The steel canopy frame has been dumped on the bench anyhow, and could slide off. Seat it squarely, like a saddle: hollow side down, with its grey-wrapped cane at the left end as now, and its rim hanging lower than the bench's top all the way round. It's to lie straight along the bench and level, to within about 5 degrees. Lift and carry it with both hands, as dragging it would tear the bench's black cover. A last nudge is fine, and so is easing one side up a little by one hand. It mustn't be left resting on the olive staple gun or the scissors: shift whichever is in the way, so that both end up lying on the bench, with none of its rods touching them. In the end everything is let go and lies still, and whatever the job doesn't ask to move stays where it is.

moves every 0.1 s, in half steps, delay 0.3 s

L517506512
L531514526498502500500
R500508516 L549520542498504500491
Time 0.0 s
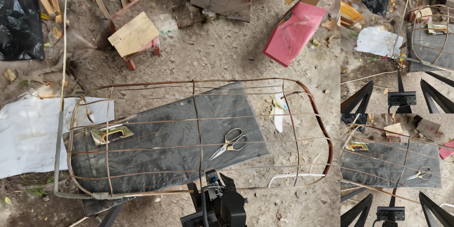C587 R537686199484587546595501532092 L371688145488589545596499527092

R500518530498502500500 L556522549498502500491
R500520534 L547522542498500500495
R499528542498504500490 L545522542498496500492
R500528552500504500490 L549524546500498500492
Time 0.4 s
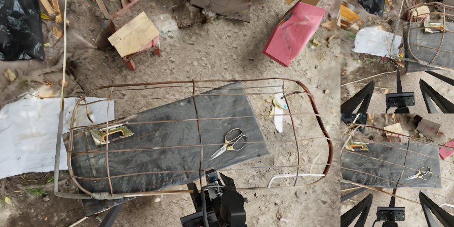C587 R537687200484587546595501532092 L378690149491589545597499523086

R501534559498506500495 L556528553498498500500
R501528542496506500500 L538522537
R503530545498506500491 L538520537498496502492
R503532559500508500491 L545520544500498502492
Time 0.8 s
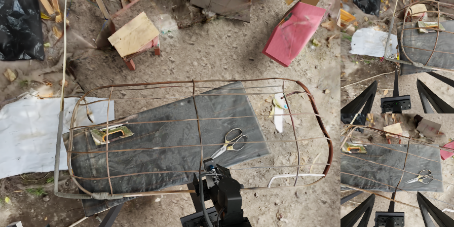C587 R536691208484588546595501532083 L387694157493590544598499520076

R503542571498508500495 L558526552
R504536553496508500500 L539520539500498500500
R504532553498508500491 L539518539500498500493
R505526561500510498492 L545518546502500500493
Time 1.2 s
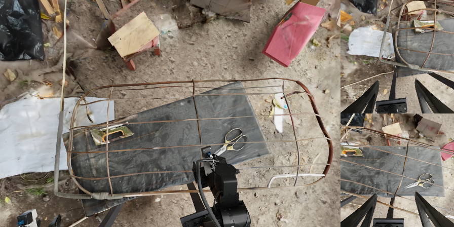C587 R536697217485588545595501531074 L395699164493591542598499518069

R505534575500510498500 L558522555502504500500
R505520561502508500500 L543510544
R502512563506508501491 L542504548506500501492
R503506571508510501491 L549500556508500501492
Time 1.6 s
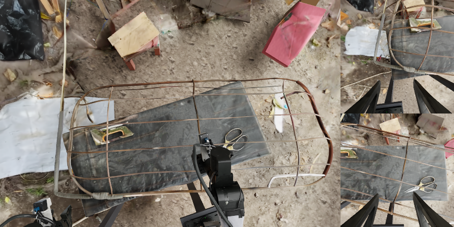C587 R536706225487590541596501529066 L403705170494592539599499517062

R504518585508510499500 L559508564508502501500
R504516565506510499500 L544506550506502501500
R504516563504508499492 L542506550506502501495
R503512571506510501492 L549504556508502499495
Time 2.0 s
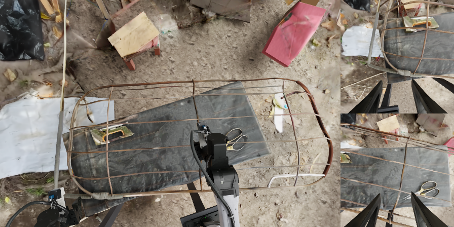C587 R536713235488591539596501527058 L411710176495593537599500514055

R502522585508510501500 L561512564508504499500
R504520565506508501500 L546508550506502499500
R505522561504508499500 L544512550506502499500
R504520569506510499500 L547512556508502499500
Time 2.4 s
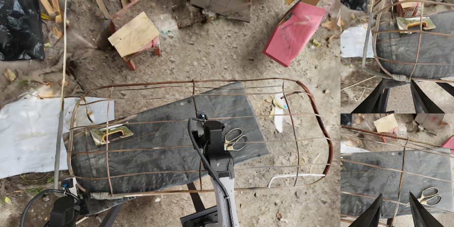C587 R536720244490592538597501524051 L418715183496593536599500512051

R505526577506510499500 L557518561506504499500
R503522561506508501500 L545514546
R504518551506508501500 L535512541506502501500
R504508549508508501500 L529504540508502499500
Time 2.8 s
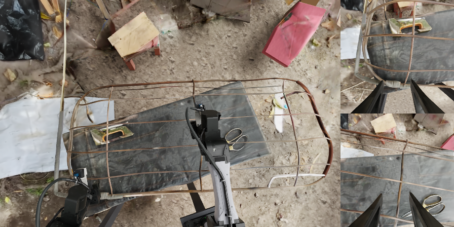C587 R536727253491592537598500522051 L425721190497594535599500510051

R502506551508508499500 L531504540508502499500
R503510543506508499500 L528508536508502499500
R504508537506508499500 L526504531508502499500
R504502533508506501500 L521500527506502499500
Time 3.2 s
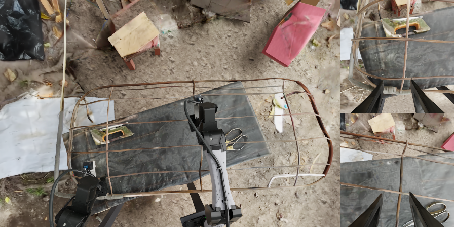C587 R535734259492593536598500520051 L430726195497594533600500509051

R502498531508506501500 L517498524506502499500
R501498528508506501500 L517498524508502499500
R501500528508506501500 L517500524508502499500
R501500528506506501500 L516502520506502499500
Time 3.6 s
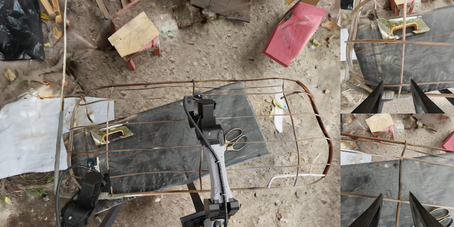C587 R536738262493593536598500519051 L432730197497594533600500508051

R501500524506504501500 L514504518
R502494520506504501500 L514500514
R502490518506504501500 L514496514
R502488518506504501500 L513494512
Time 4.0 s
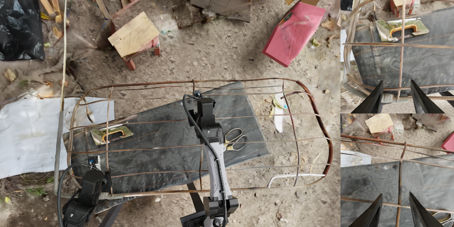C587 R536740263494593536598500518051 L432731199498594534600500508051

R500488518506504501500 L512494514
R500488518506504499500 L513494512
R501490512506504499500 L513494512
R503494508 L511494509
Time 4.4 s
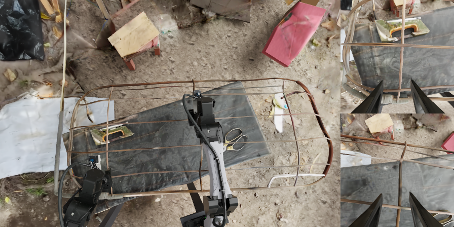C587 R536740264494593536598500518051 L433731199498594534600500508051

R501498504 L507492509
L503492506
L501494504
hold
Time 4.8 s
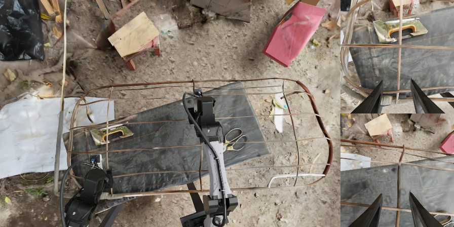C587 R536739266495592539599499516051 L434732200498594535600499507051

hold
hold
hold
R503518504498500500493 L501518508500502500492
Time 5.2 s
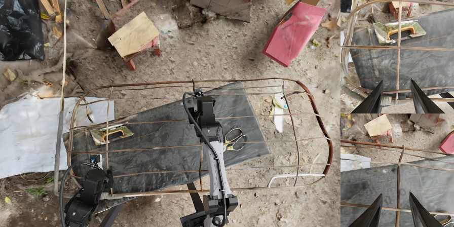C587 R536739266495592539599499516051 L434731200498593536600499507051

R505534511498500500493 L502536516500502500492
R503536508 L501538510
R501542508496500500491 L498546504494502501492
R501540508498500500491 L496544501494502501492
R503540508 L494548501494502501500
R502542502 L493550495492502503500
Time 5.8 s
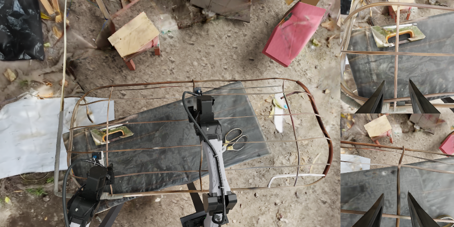C587 R536742268495592540599499516042 L435734204499592539600498507041

R504538497492500499500 L491544491490502503500
R502536496494500499500 L489542489490502503500
R504532499 L489538491492502501500
R504530500 L489538493492502501500
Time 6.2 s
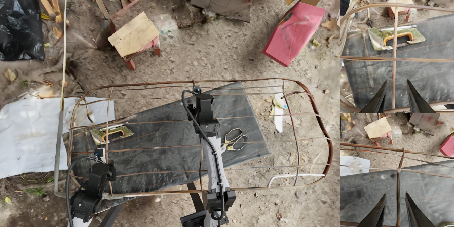C587 R536745271495591541599499516036 L436737207499592540600498507036

R502536496494500499500 L487542490490502503500
R504540497492500499500 L487546490490502503500
R503534494492500499500 L487538490492502501500
R503524494 L488530486492502501500
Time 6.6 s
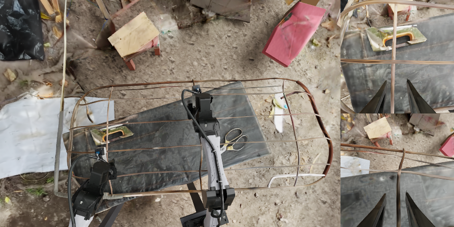C587 R536747272495591542599499516036 L437739207499592540600498507036

R502512496 L486526484492502501500
R502506496 L488524484492502501500
R502506496 L488524484492502503500
R502506496498500500464 L488522484492502501464
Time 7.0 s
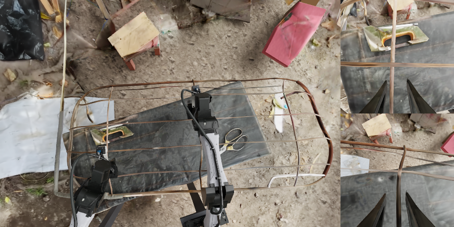C587 R536751271495592540599499516036 L437742208499592540600498507036

R502506496498500500464 L490516487494502501464
R500506496498498502489 L497510492494504497487
R495506495498498502492 L503510492495500495493
R497506496498498502492 L505510491495500495494
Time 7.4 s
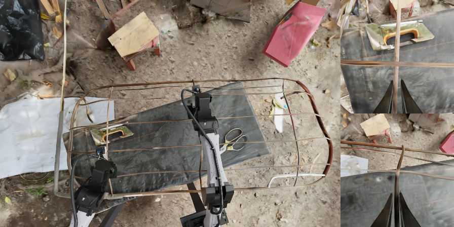C587 R537751272497592540599497515010 L435743207497592538600501507010

R497506496498498502492 L505510491497500496493
R497506496 L505510491497500496493
R497506496 L505510491495500495494
R495506495 L505510491495500495494
R497506496 L505510491495500495494
R497506496 L505508491495500495494
R497506496 L505508491495500495494
R497506496 L505508493
R499506496 L505508491
R499504496 L507508491
R499506496 L507508491497500496494
R499504496 L505508493
R500498500 L502500496498500498494
R500492502 L500492502500500500494
R501472508502500502492 L501472506
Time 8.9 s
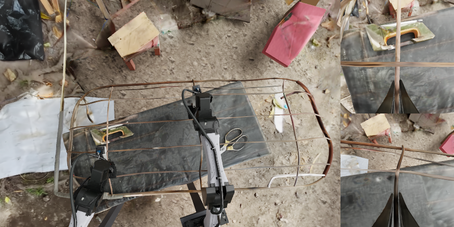C587 R537751272496592540599497515009 L434743207497592538600501506007

R502452516 L503452510502500502494
R500430516506500503492 L504428515
R498408518510500503492 L504408517510500501494
R498392518516500504492 L502392518516498502494
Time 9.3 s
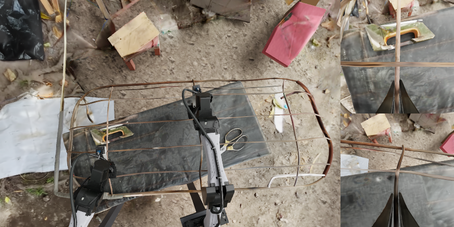C587 R537751272496592539599498515009 L434743207497593537600502505007

R500374520520500504492 L502376520520498500494
R499364522524500505492 L501366526526498501494
R501354526528500503492 L500356532532498500494
R501354528530502502492 L499358538536498500494
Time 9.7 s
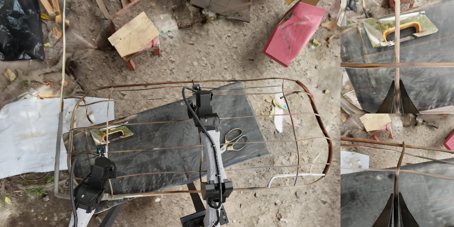C587 R537751271495594533599500516009 L435743205495595529600503504007

R503354529532502502492 L499358538536500500494
R503354529534502502492 L499360540538500501494
R502356531534502502492 L499360540540500499494
R502354531534502502492 L499360540540500499494
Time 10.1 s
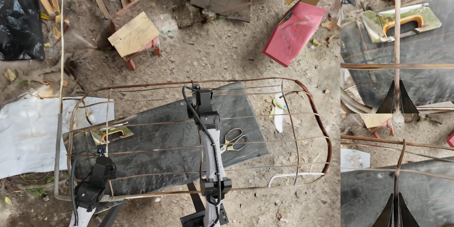C587 R536751270494595529599502516009 L435743204494597524600504505007

R502356531534502502492 L499360540540500499494
R502354531534502502492 L499362540540500499494
R502356531534502502492 L499364538538500499494
R504358531534502500492 L499370538538500499494
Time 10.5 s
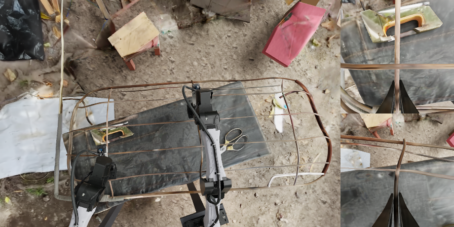C587 R536751270494596529599502516009 L435743204494597524600505505007

R504362531534502500492 L502380536537500496494
R506366529534502498492 L502392532535500496494
R507372527532502498492 L505400527529498494494
R505380523531500496492 L508412517525498491494
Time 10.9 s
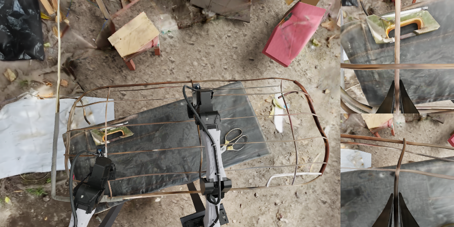C587 R536750270492595529599504516009 L434739204492596526600507505007

R505384521529500495492 L507426511519496490494
R506394519527500495492 L506446503513494490493
R506406519525500497491 L506470501507494491494
R506426517521500497492 L504494499501494494493
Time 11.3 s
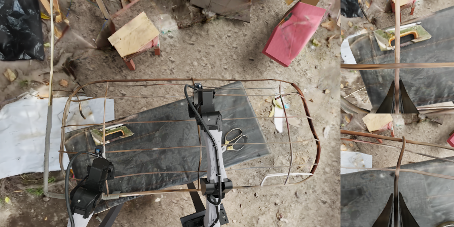C587 R537747271491595531599504514009 L434732208492594534600508502007

R506448513517500496491 L502514498497492496493
R505470509510500497491 L500528498493492495493
R501486506 L499534496490492497493
R498498502 L497536494490494499493
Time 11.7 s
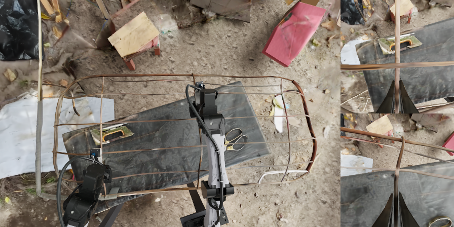C587 R537737272492592538599503515009 L435723209494591542600506502007

R494502501 L495534493490494499493
R494504499 L495532495492496501493
R492504501499502506491 L492532499494496503493
R494504499499502506491 L492530499494498503493
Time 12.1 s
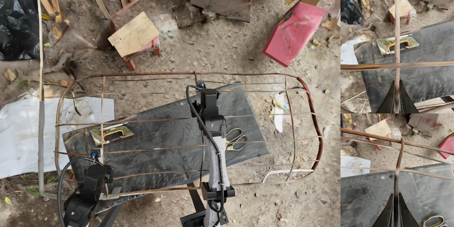C587 R538734273495591541599498516009 L436722209496591542600503503007

R496504500 L492530499494498503493
R494504497 L492530499494498503493
R494504497 L492528499494498503493
R494502497 L492526497494498503493
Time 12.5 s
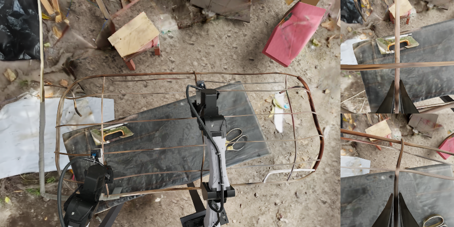C587 R538734274495591542599498516009 L436722208496591542600503503007

R496500498 L492522497494498503493
R496498498 L492522499494498503493
R489496493 L489520491494498503493
R483496490 L484518484496496501493
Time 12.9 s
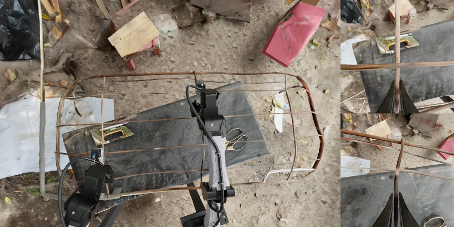C587 R538735274495591542599498516009 L436723209496591542600502504007

R474494485500500504491 L479516475496496501493
R464480479500498502491 L474500465496494501493
R452462478504494502491 L467472454500494500493
R444444483508492501492 L466446451506492499493
R437434484512492501492 L464426451510492497493
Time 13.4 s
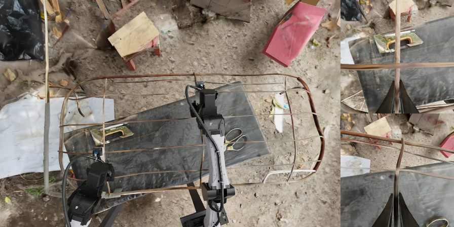C587 R538739272495592538599499515009 L435731208495592538600504504007

R437432486514490502492 L461418453514494498493
R435438486512490501492 L460418453514494498493
R431450485508490501492 L460426453514494498493
R427470485504488499492 L456440448510492497493
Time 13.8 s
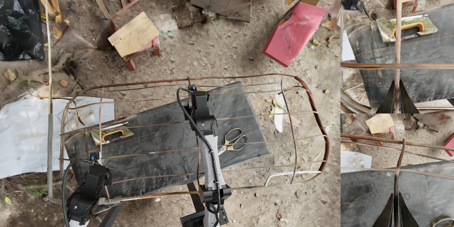C587 R530740269493593535598500519009 L430735200492595532599505510007

R422492482500488496492 L455454442506490497493
R420506480499486494492 L457468438505490495493
R422510480499486494492 L459476439505490495493
R428520483499486492492 L463486443505490493493
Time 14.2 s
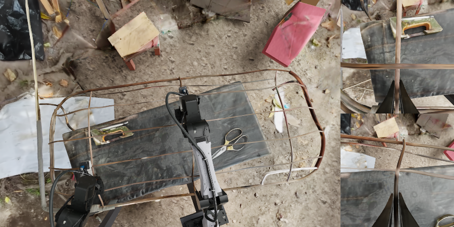C587 R519733267490592539597501523009 L423729193490593535599505515007

R432528483497488492492 L464496445503492492493
R442540483497488490492 L470510452503492490493
R449552486496490487492 L475520457501494490493
R461566487494492487492 L482530466499496490493
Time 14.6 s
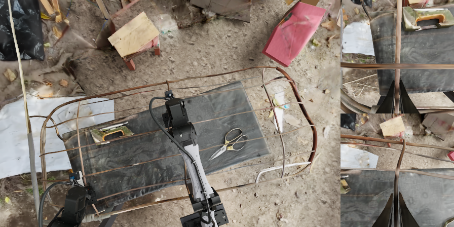C587 R507734263488592538595501530009 L415730183488594533598505521007

R474572485492492485492 L490534470499496488493
R487572488492494485492 L497524479497498490493
R493572489490496485492 L500522482497500490493
R497568490492496485492 L502518484499500490493
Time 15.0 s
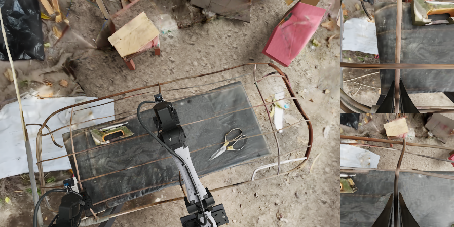C587 R498735261487591538594499534009 L410735177489593534597502525007

R497564494494496485492 L499516488501500492493
R499568492492496485492 L501512488499500492493
R501560492492496485492 L503506490499500492493
R501560494494496485492 L503508492501500492493
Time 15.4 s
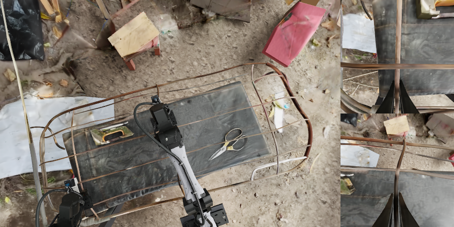C587 R496739260488592537594498535009 L409740175492594533596499526007

R501562494492496487492 L503508492501500492493
R503564494492496487492 L503508492499502492493
R505564495492496485492 L505508493499502492493
R505566493492496485492 L505510493499502492493
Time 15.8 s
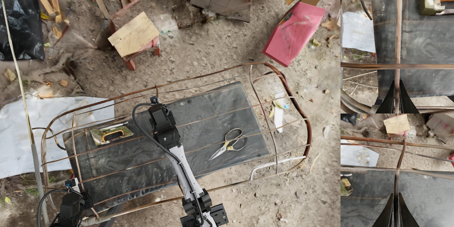C587 R495741260489592537594497535009 L409743174492594533596498527007

R507566493492496485492 L505506493499502494493
R509562493490496485492 L507500495499502494493
R511556495492498485492 L506498497499502494493
R511554495492498485492 L506496497499502494493
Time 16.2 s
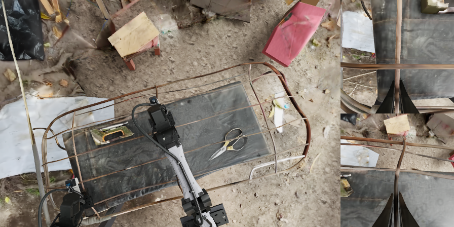C587 R494742259489592538593497536009 L408745173493594533596498527007

R511554495492498485492 L506496497499502494493
R511554495492498487492 L506496497499502494493
R511552495492498487492 L506496497499502494493
R510550497492498487492 L508496499499502494493
R510546497494498487492 L508496499501502494493
R514534502497498490492 L507492505
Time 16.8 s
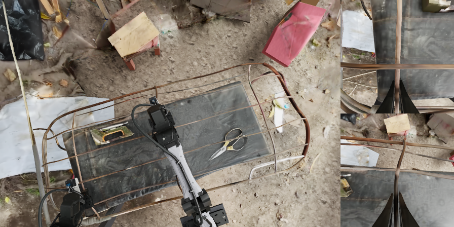C587 R494743259489592537593497536009 L408746173493594532596498527007

R516516504499500490492 L507490511506502497493
R515500506503500492492 L504486515508502499493
R515494508503500494492 L502486514508502501493
R511494505 L501486512506502503493
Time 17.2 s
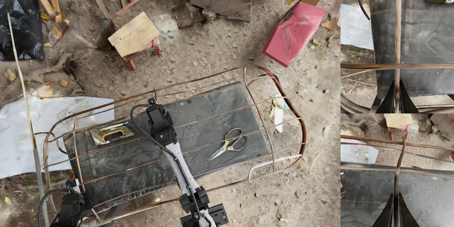C587 R493750258491594533593496537009 L409747171496596529596496528007

R506494503 L499488510506502503493
R502494502 L499488510
R502494502 L499488508
R502494502 L499488506
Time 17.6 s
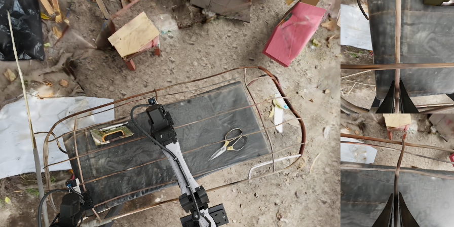C587 R494750258493594533592494538009 L409747171497595530596495527007

R500496502 L499490506
L497490506
L498490504
R498508502 L498500504
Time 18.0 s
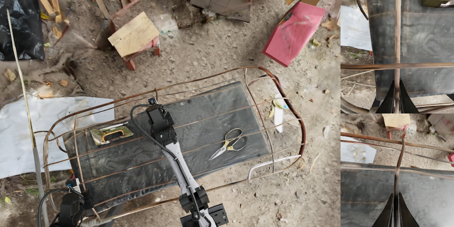C587 R495750258494594534592493538009 L409747172497595531596495527007

R498518502 L497510506
R498530500502500502492 L498524504
R498544498 L500538502
R501558490 L500552496498500504493
R507558479492502501491 L499562488494500503493
R507556475490502503492 L502566482490500501493
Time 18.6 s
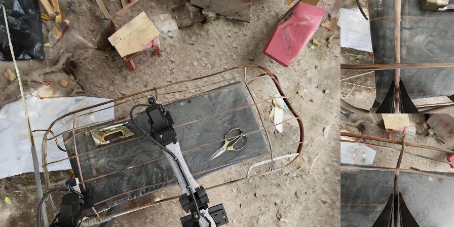C587 R494750260493593537592492538009 L409746174496594534596494527007

R503550478490502503491 L502566480488498501493
R502538482493502505491 L500564484488498502493
R502536484493502505491 L500568484488498502493
R502538480491502505491 L500568482486498502493
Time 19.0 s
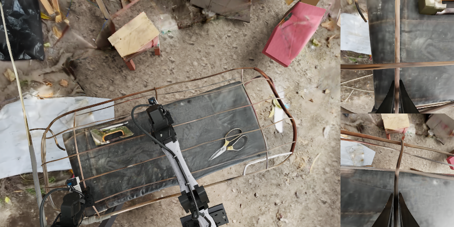C587 R494755260494593537592491538009 L409748175496593537597494525007

R503538478491502505491 L502570480486498500493
R503542478491502505491 L503574478486498500493
R503544476489502505491 L501574476484498502493
R501538478489502507491 L499566478484498502493
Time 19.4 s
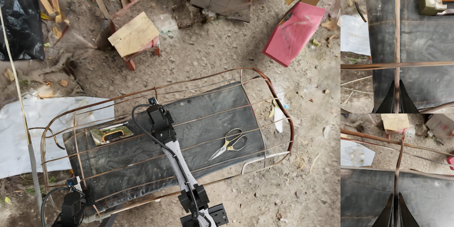C587 R494757261493592539592491538009 L409750176495592539597495525007

R499534478491504507491 L497560479486498502493
R497532479491502507491 L497558479485498504493
R497532477491502507491 L497558479485498504493
R497530477491502507491 L495556479485498504493
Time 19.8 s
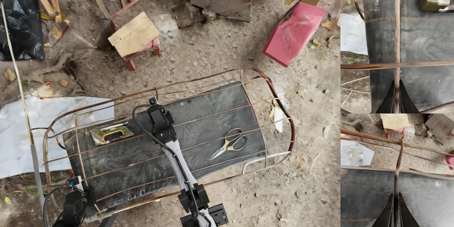C587 R495758261494592538592490538009 L409752175496592539597493525007

R497530477491502507491 L495556479485498504493
R497526479491504509491 L495552479485498504493
R493520479491504509491 L493546479487498504493
R490510483491504511491 L490536481489498505493
R488502486493504511491 L490528483489500505493
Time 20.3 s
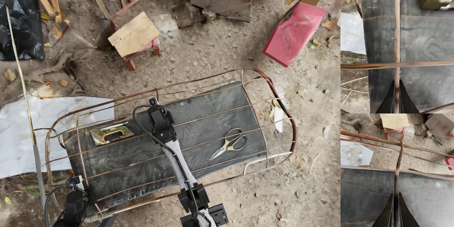C587 R496760261495592539592488538009 L410754175497592538596493526007

R490504487493504509491 L490526483489500505493
R490504487493504509491 L492526483489500505493
R492496487495502507491 L492518481491500505493
R492490485497502506491 L494510481494500503493
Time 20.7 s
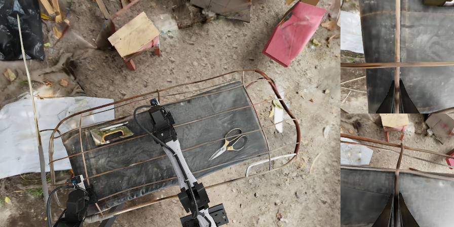C587 R496762260496592538592489538009 L410755175496593537596493526007

R496488485500500504491 L495508479498500504493
R500486486502500500491 L497504477
R500488486 L497504477500498504493
R501488488502498498491 L499504478502498502493
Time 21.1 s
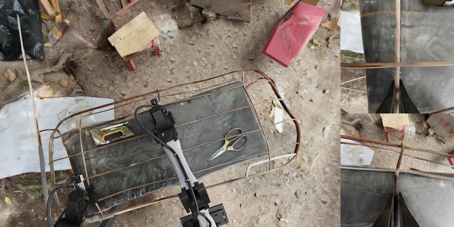C587 R496762260494592538592491537009 L410755175496593537596493526007

R501492488504498497491 L499506478
R501494488507496495491 L501508476502498500493
R501494490505496495491 L500506480
R499496492503496494491 L498506482
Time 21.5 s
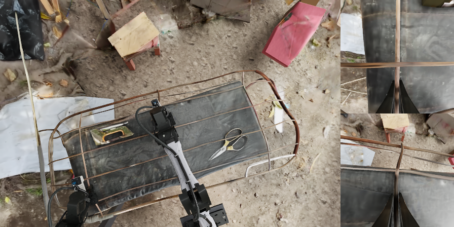C587 R497762259493592539593492537009 L410755175495592540596494526007

R499496494501496494491 L498506484
R499496494501496494491 L498506484
R499496494501496494491 L498506484
R499496494501496492491 L498506484
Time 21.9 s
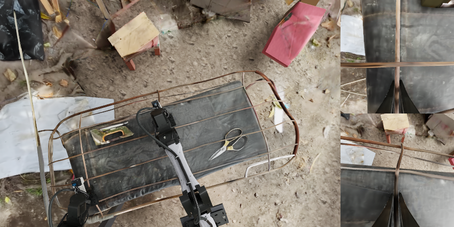C587 R497762259492591540593492537009 L410755174495591542596494526007

R499494494501496492491 L500506482
R499494494501496494491 L498506484
R499492494501496494491 L500502480
R499488494501496494491 L501498478
R499490494501496494491 L501498478
R499492494501496492491 L501500476
R499494494501496492491 L501502476
R499498494501496494491 L501506478
R499498494501496494491 L501504478
R499496494501498492491 L501504478
R499498494501498492491 L501504478
R499496496501496494491 L501504478
R500498496501498494491 L500504480
R500498496501498494491 L500502482
R502498498501498494491 L500500486
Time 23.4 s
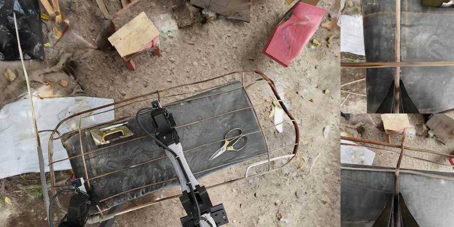C587 R497762258492591540593492537009 L411756173494591542596494526007

R502498498503498494491 L499500488
R504498499503498494491 L499500488
R504498499501498494491 L499500490
R504498500 L501500492
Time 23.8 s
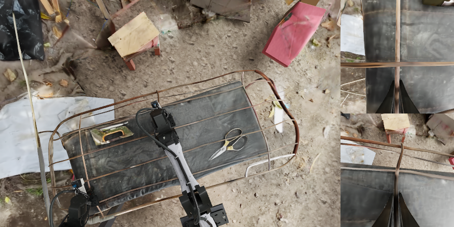C587 R496761258492591540592492537009 L411756173494591542596493527007

R504498502 L501500494
R504498502 L500500496
R504498502
R504500502
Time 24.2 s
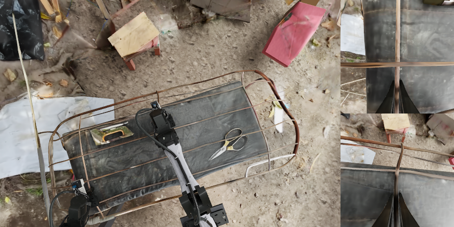C587 R496761258492591540592492538009 L411756172494591542596493527007

R503500504
R503500504
R505500505
R505500507
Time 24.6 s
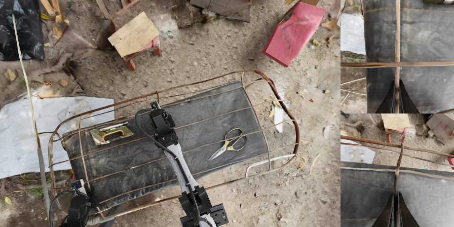C587 R496761257492591540592491538009 L411756172494591541596494527007

R505500505
R505500507
R503502506 L500504502
R503504506504500500491 L500508502
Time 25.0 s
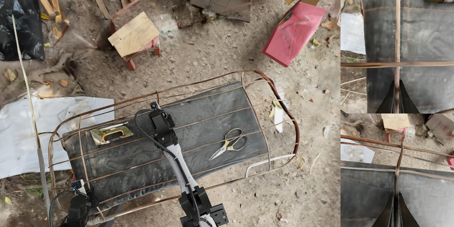C587 R496761257493591540592490539009 L411756171494591541596494527007

R503506508 L500512502502502500493
R503508506 L500516502
R503508506 L500514502
R503508506 L500512502
R503508506 L500510502
R505508507 L500512502
R503508506 L500510502
R503508504 L500510502
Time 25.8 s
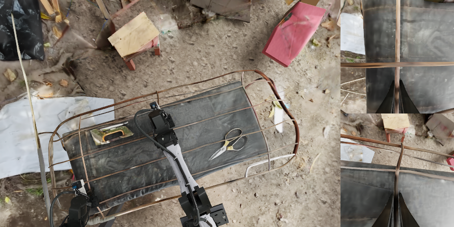C587 R496761257493591540592490539009 L411757171495591541596493527007

R501508504 L500510502
R502508502 L498510502
R500508502 L498510500
R500508502 L500510500
R498504502 L500506500
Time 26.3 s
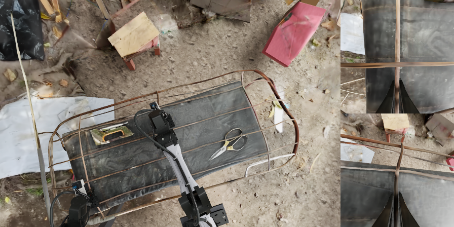C587 R496761257493591541591489539009 L411757171495591542596493527007

R500504502 L500504502
R500502502500500500521 L500502502500500500523
R500500502500500500521 L500500502500500500523
R500502498498500502530 L501504494496502501531
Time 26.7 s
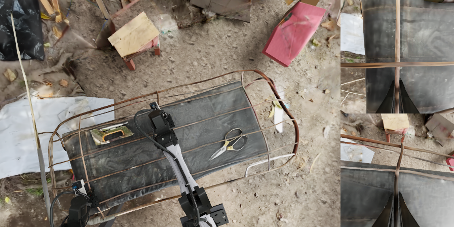C587 R496761257493591541591489539009 L411757171495591542596493527007

R494528483488496502516 L509526479484508502516
R491538473483494504511 L512524471482512502511
R490534467481494506500 L514512465480514500500
R483508460485494506509 L516488456480514500509
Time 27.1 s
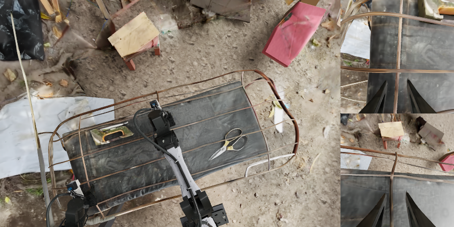C587 R497754261496587549592484535040 L409751175492586550594490532040

R480488453487492506507 L518468452482514500507
R470470446487494506513 L523444446484514500514
R457466438485492506511 L523430440484516500511
R441468440485492506511 L528426439486516500510
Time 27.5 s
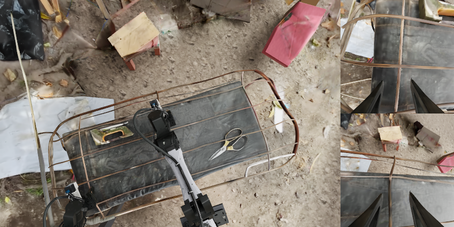C587 R497747262496584554593483534052 L408747172491587548594491533052

R433462453489492509506 L531428441486518500506
R438468466491494509500 L531448447484518500500
R445476473491496509500 L528466455482516502500
R461512477485496506500 L526498467480516502500
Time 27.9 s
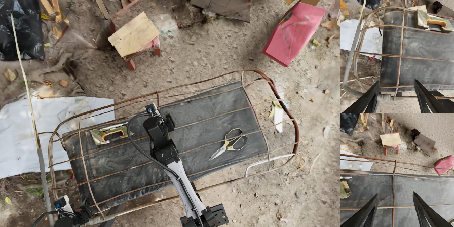C587 R493730257495581558592482534068 L408729165491587549593490534068

R470542478481496506500 L525522477480516502500
R479562477477494503500 L525536479477518503500
R479568477475494503500 L525540479475518503500
R479568477475492503500 L523540479475518503500
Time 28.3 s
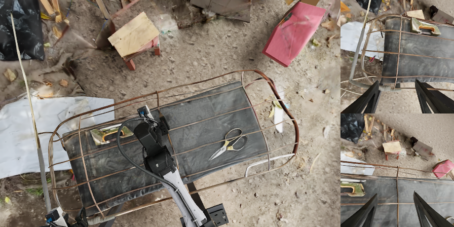C587 R488717256492577563593482533069 L409717161492585551593488534069

R479566477476492501500 L523540481477518503500
R476562481479492503500 L522536489482516502500
R475556487483492504500 L517528490486514500500
R481552492486494502500 L511518493490510499500
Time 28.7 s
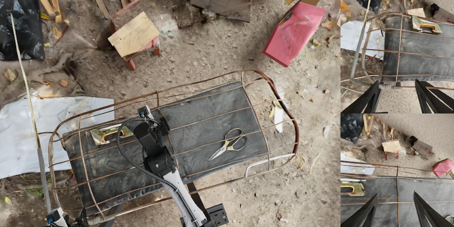C587 R488718255493578562593483532069 L409718160492587549594490534069

R489542495488496501500 L507510495494506499500
R497524496492498499500 L504508497
R498506500 L502504498
R500494502
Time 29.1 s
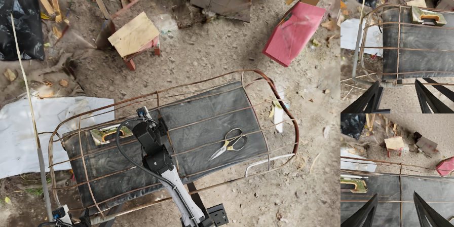C587 R486723254491582557593486535069 L411721159493590544595493529069

R502492502
R502494502
R502494502
R502496502
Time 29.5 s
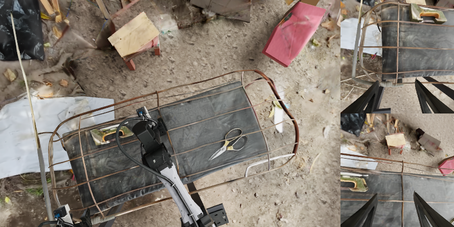C587 R485726253490583554592487536069 L412721158494590543596493528069

hold
hold
hold
hold
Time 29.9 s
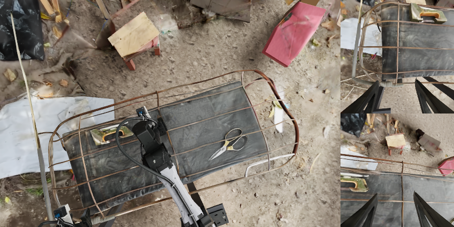C587 R485725253490583555592487536069 L412721158494590543596493528069

hold
hold
hold
hold
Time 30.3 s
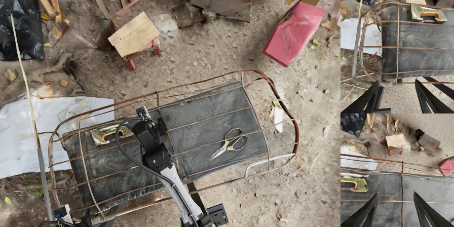C587 R485725253490583555592487536069 L412721158494590543596493528069

hold
hold
hold
hold
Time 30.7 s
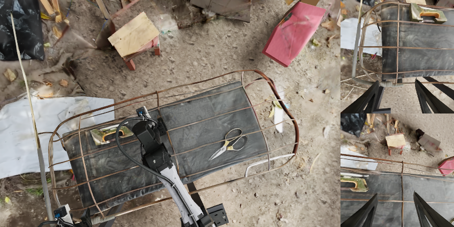C587 R485725253490583555592487536069 L412721158494590543596493528069

hold
hold
hold
hold
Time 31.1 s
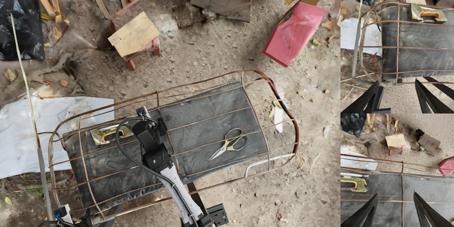C587 R485725253490583555592487536069 L412721158494590543596493528069

done
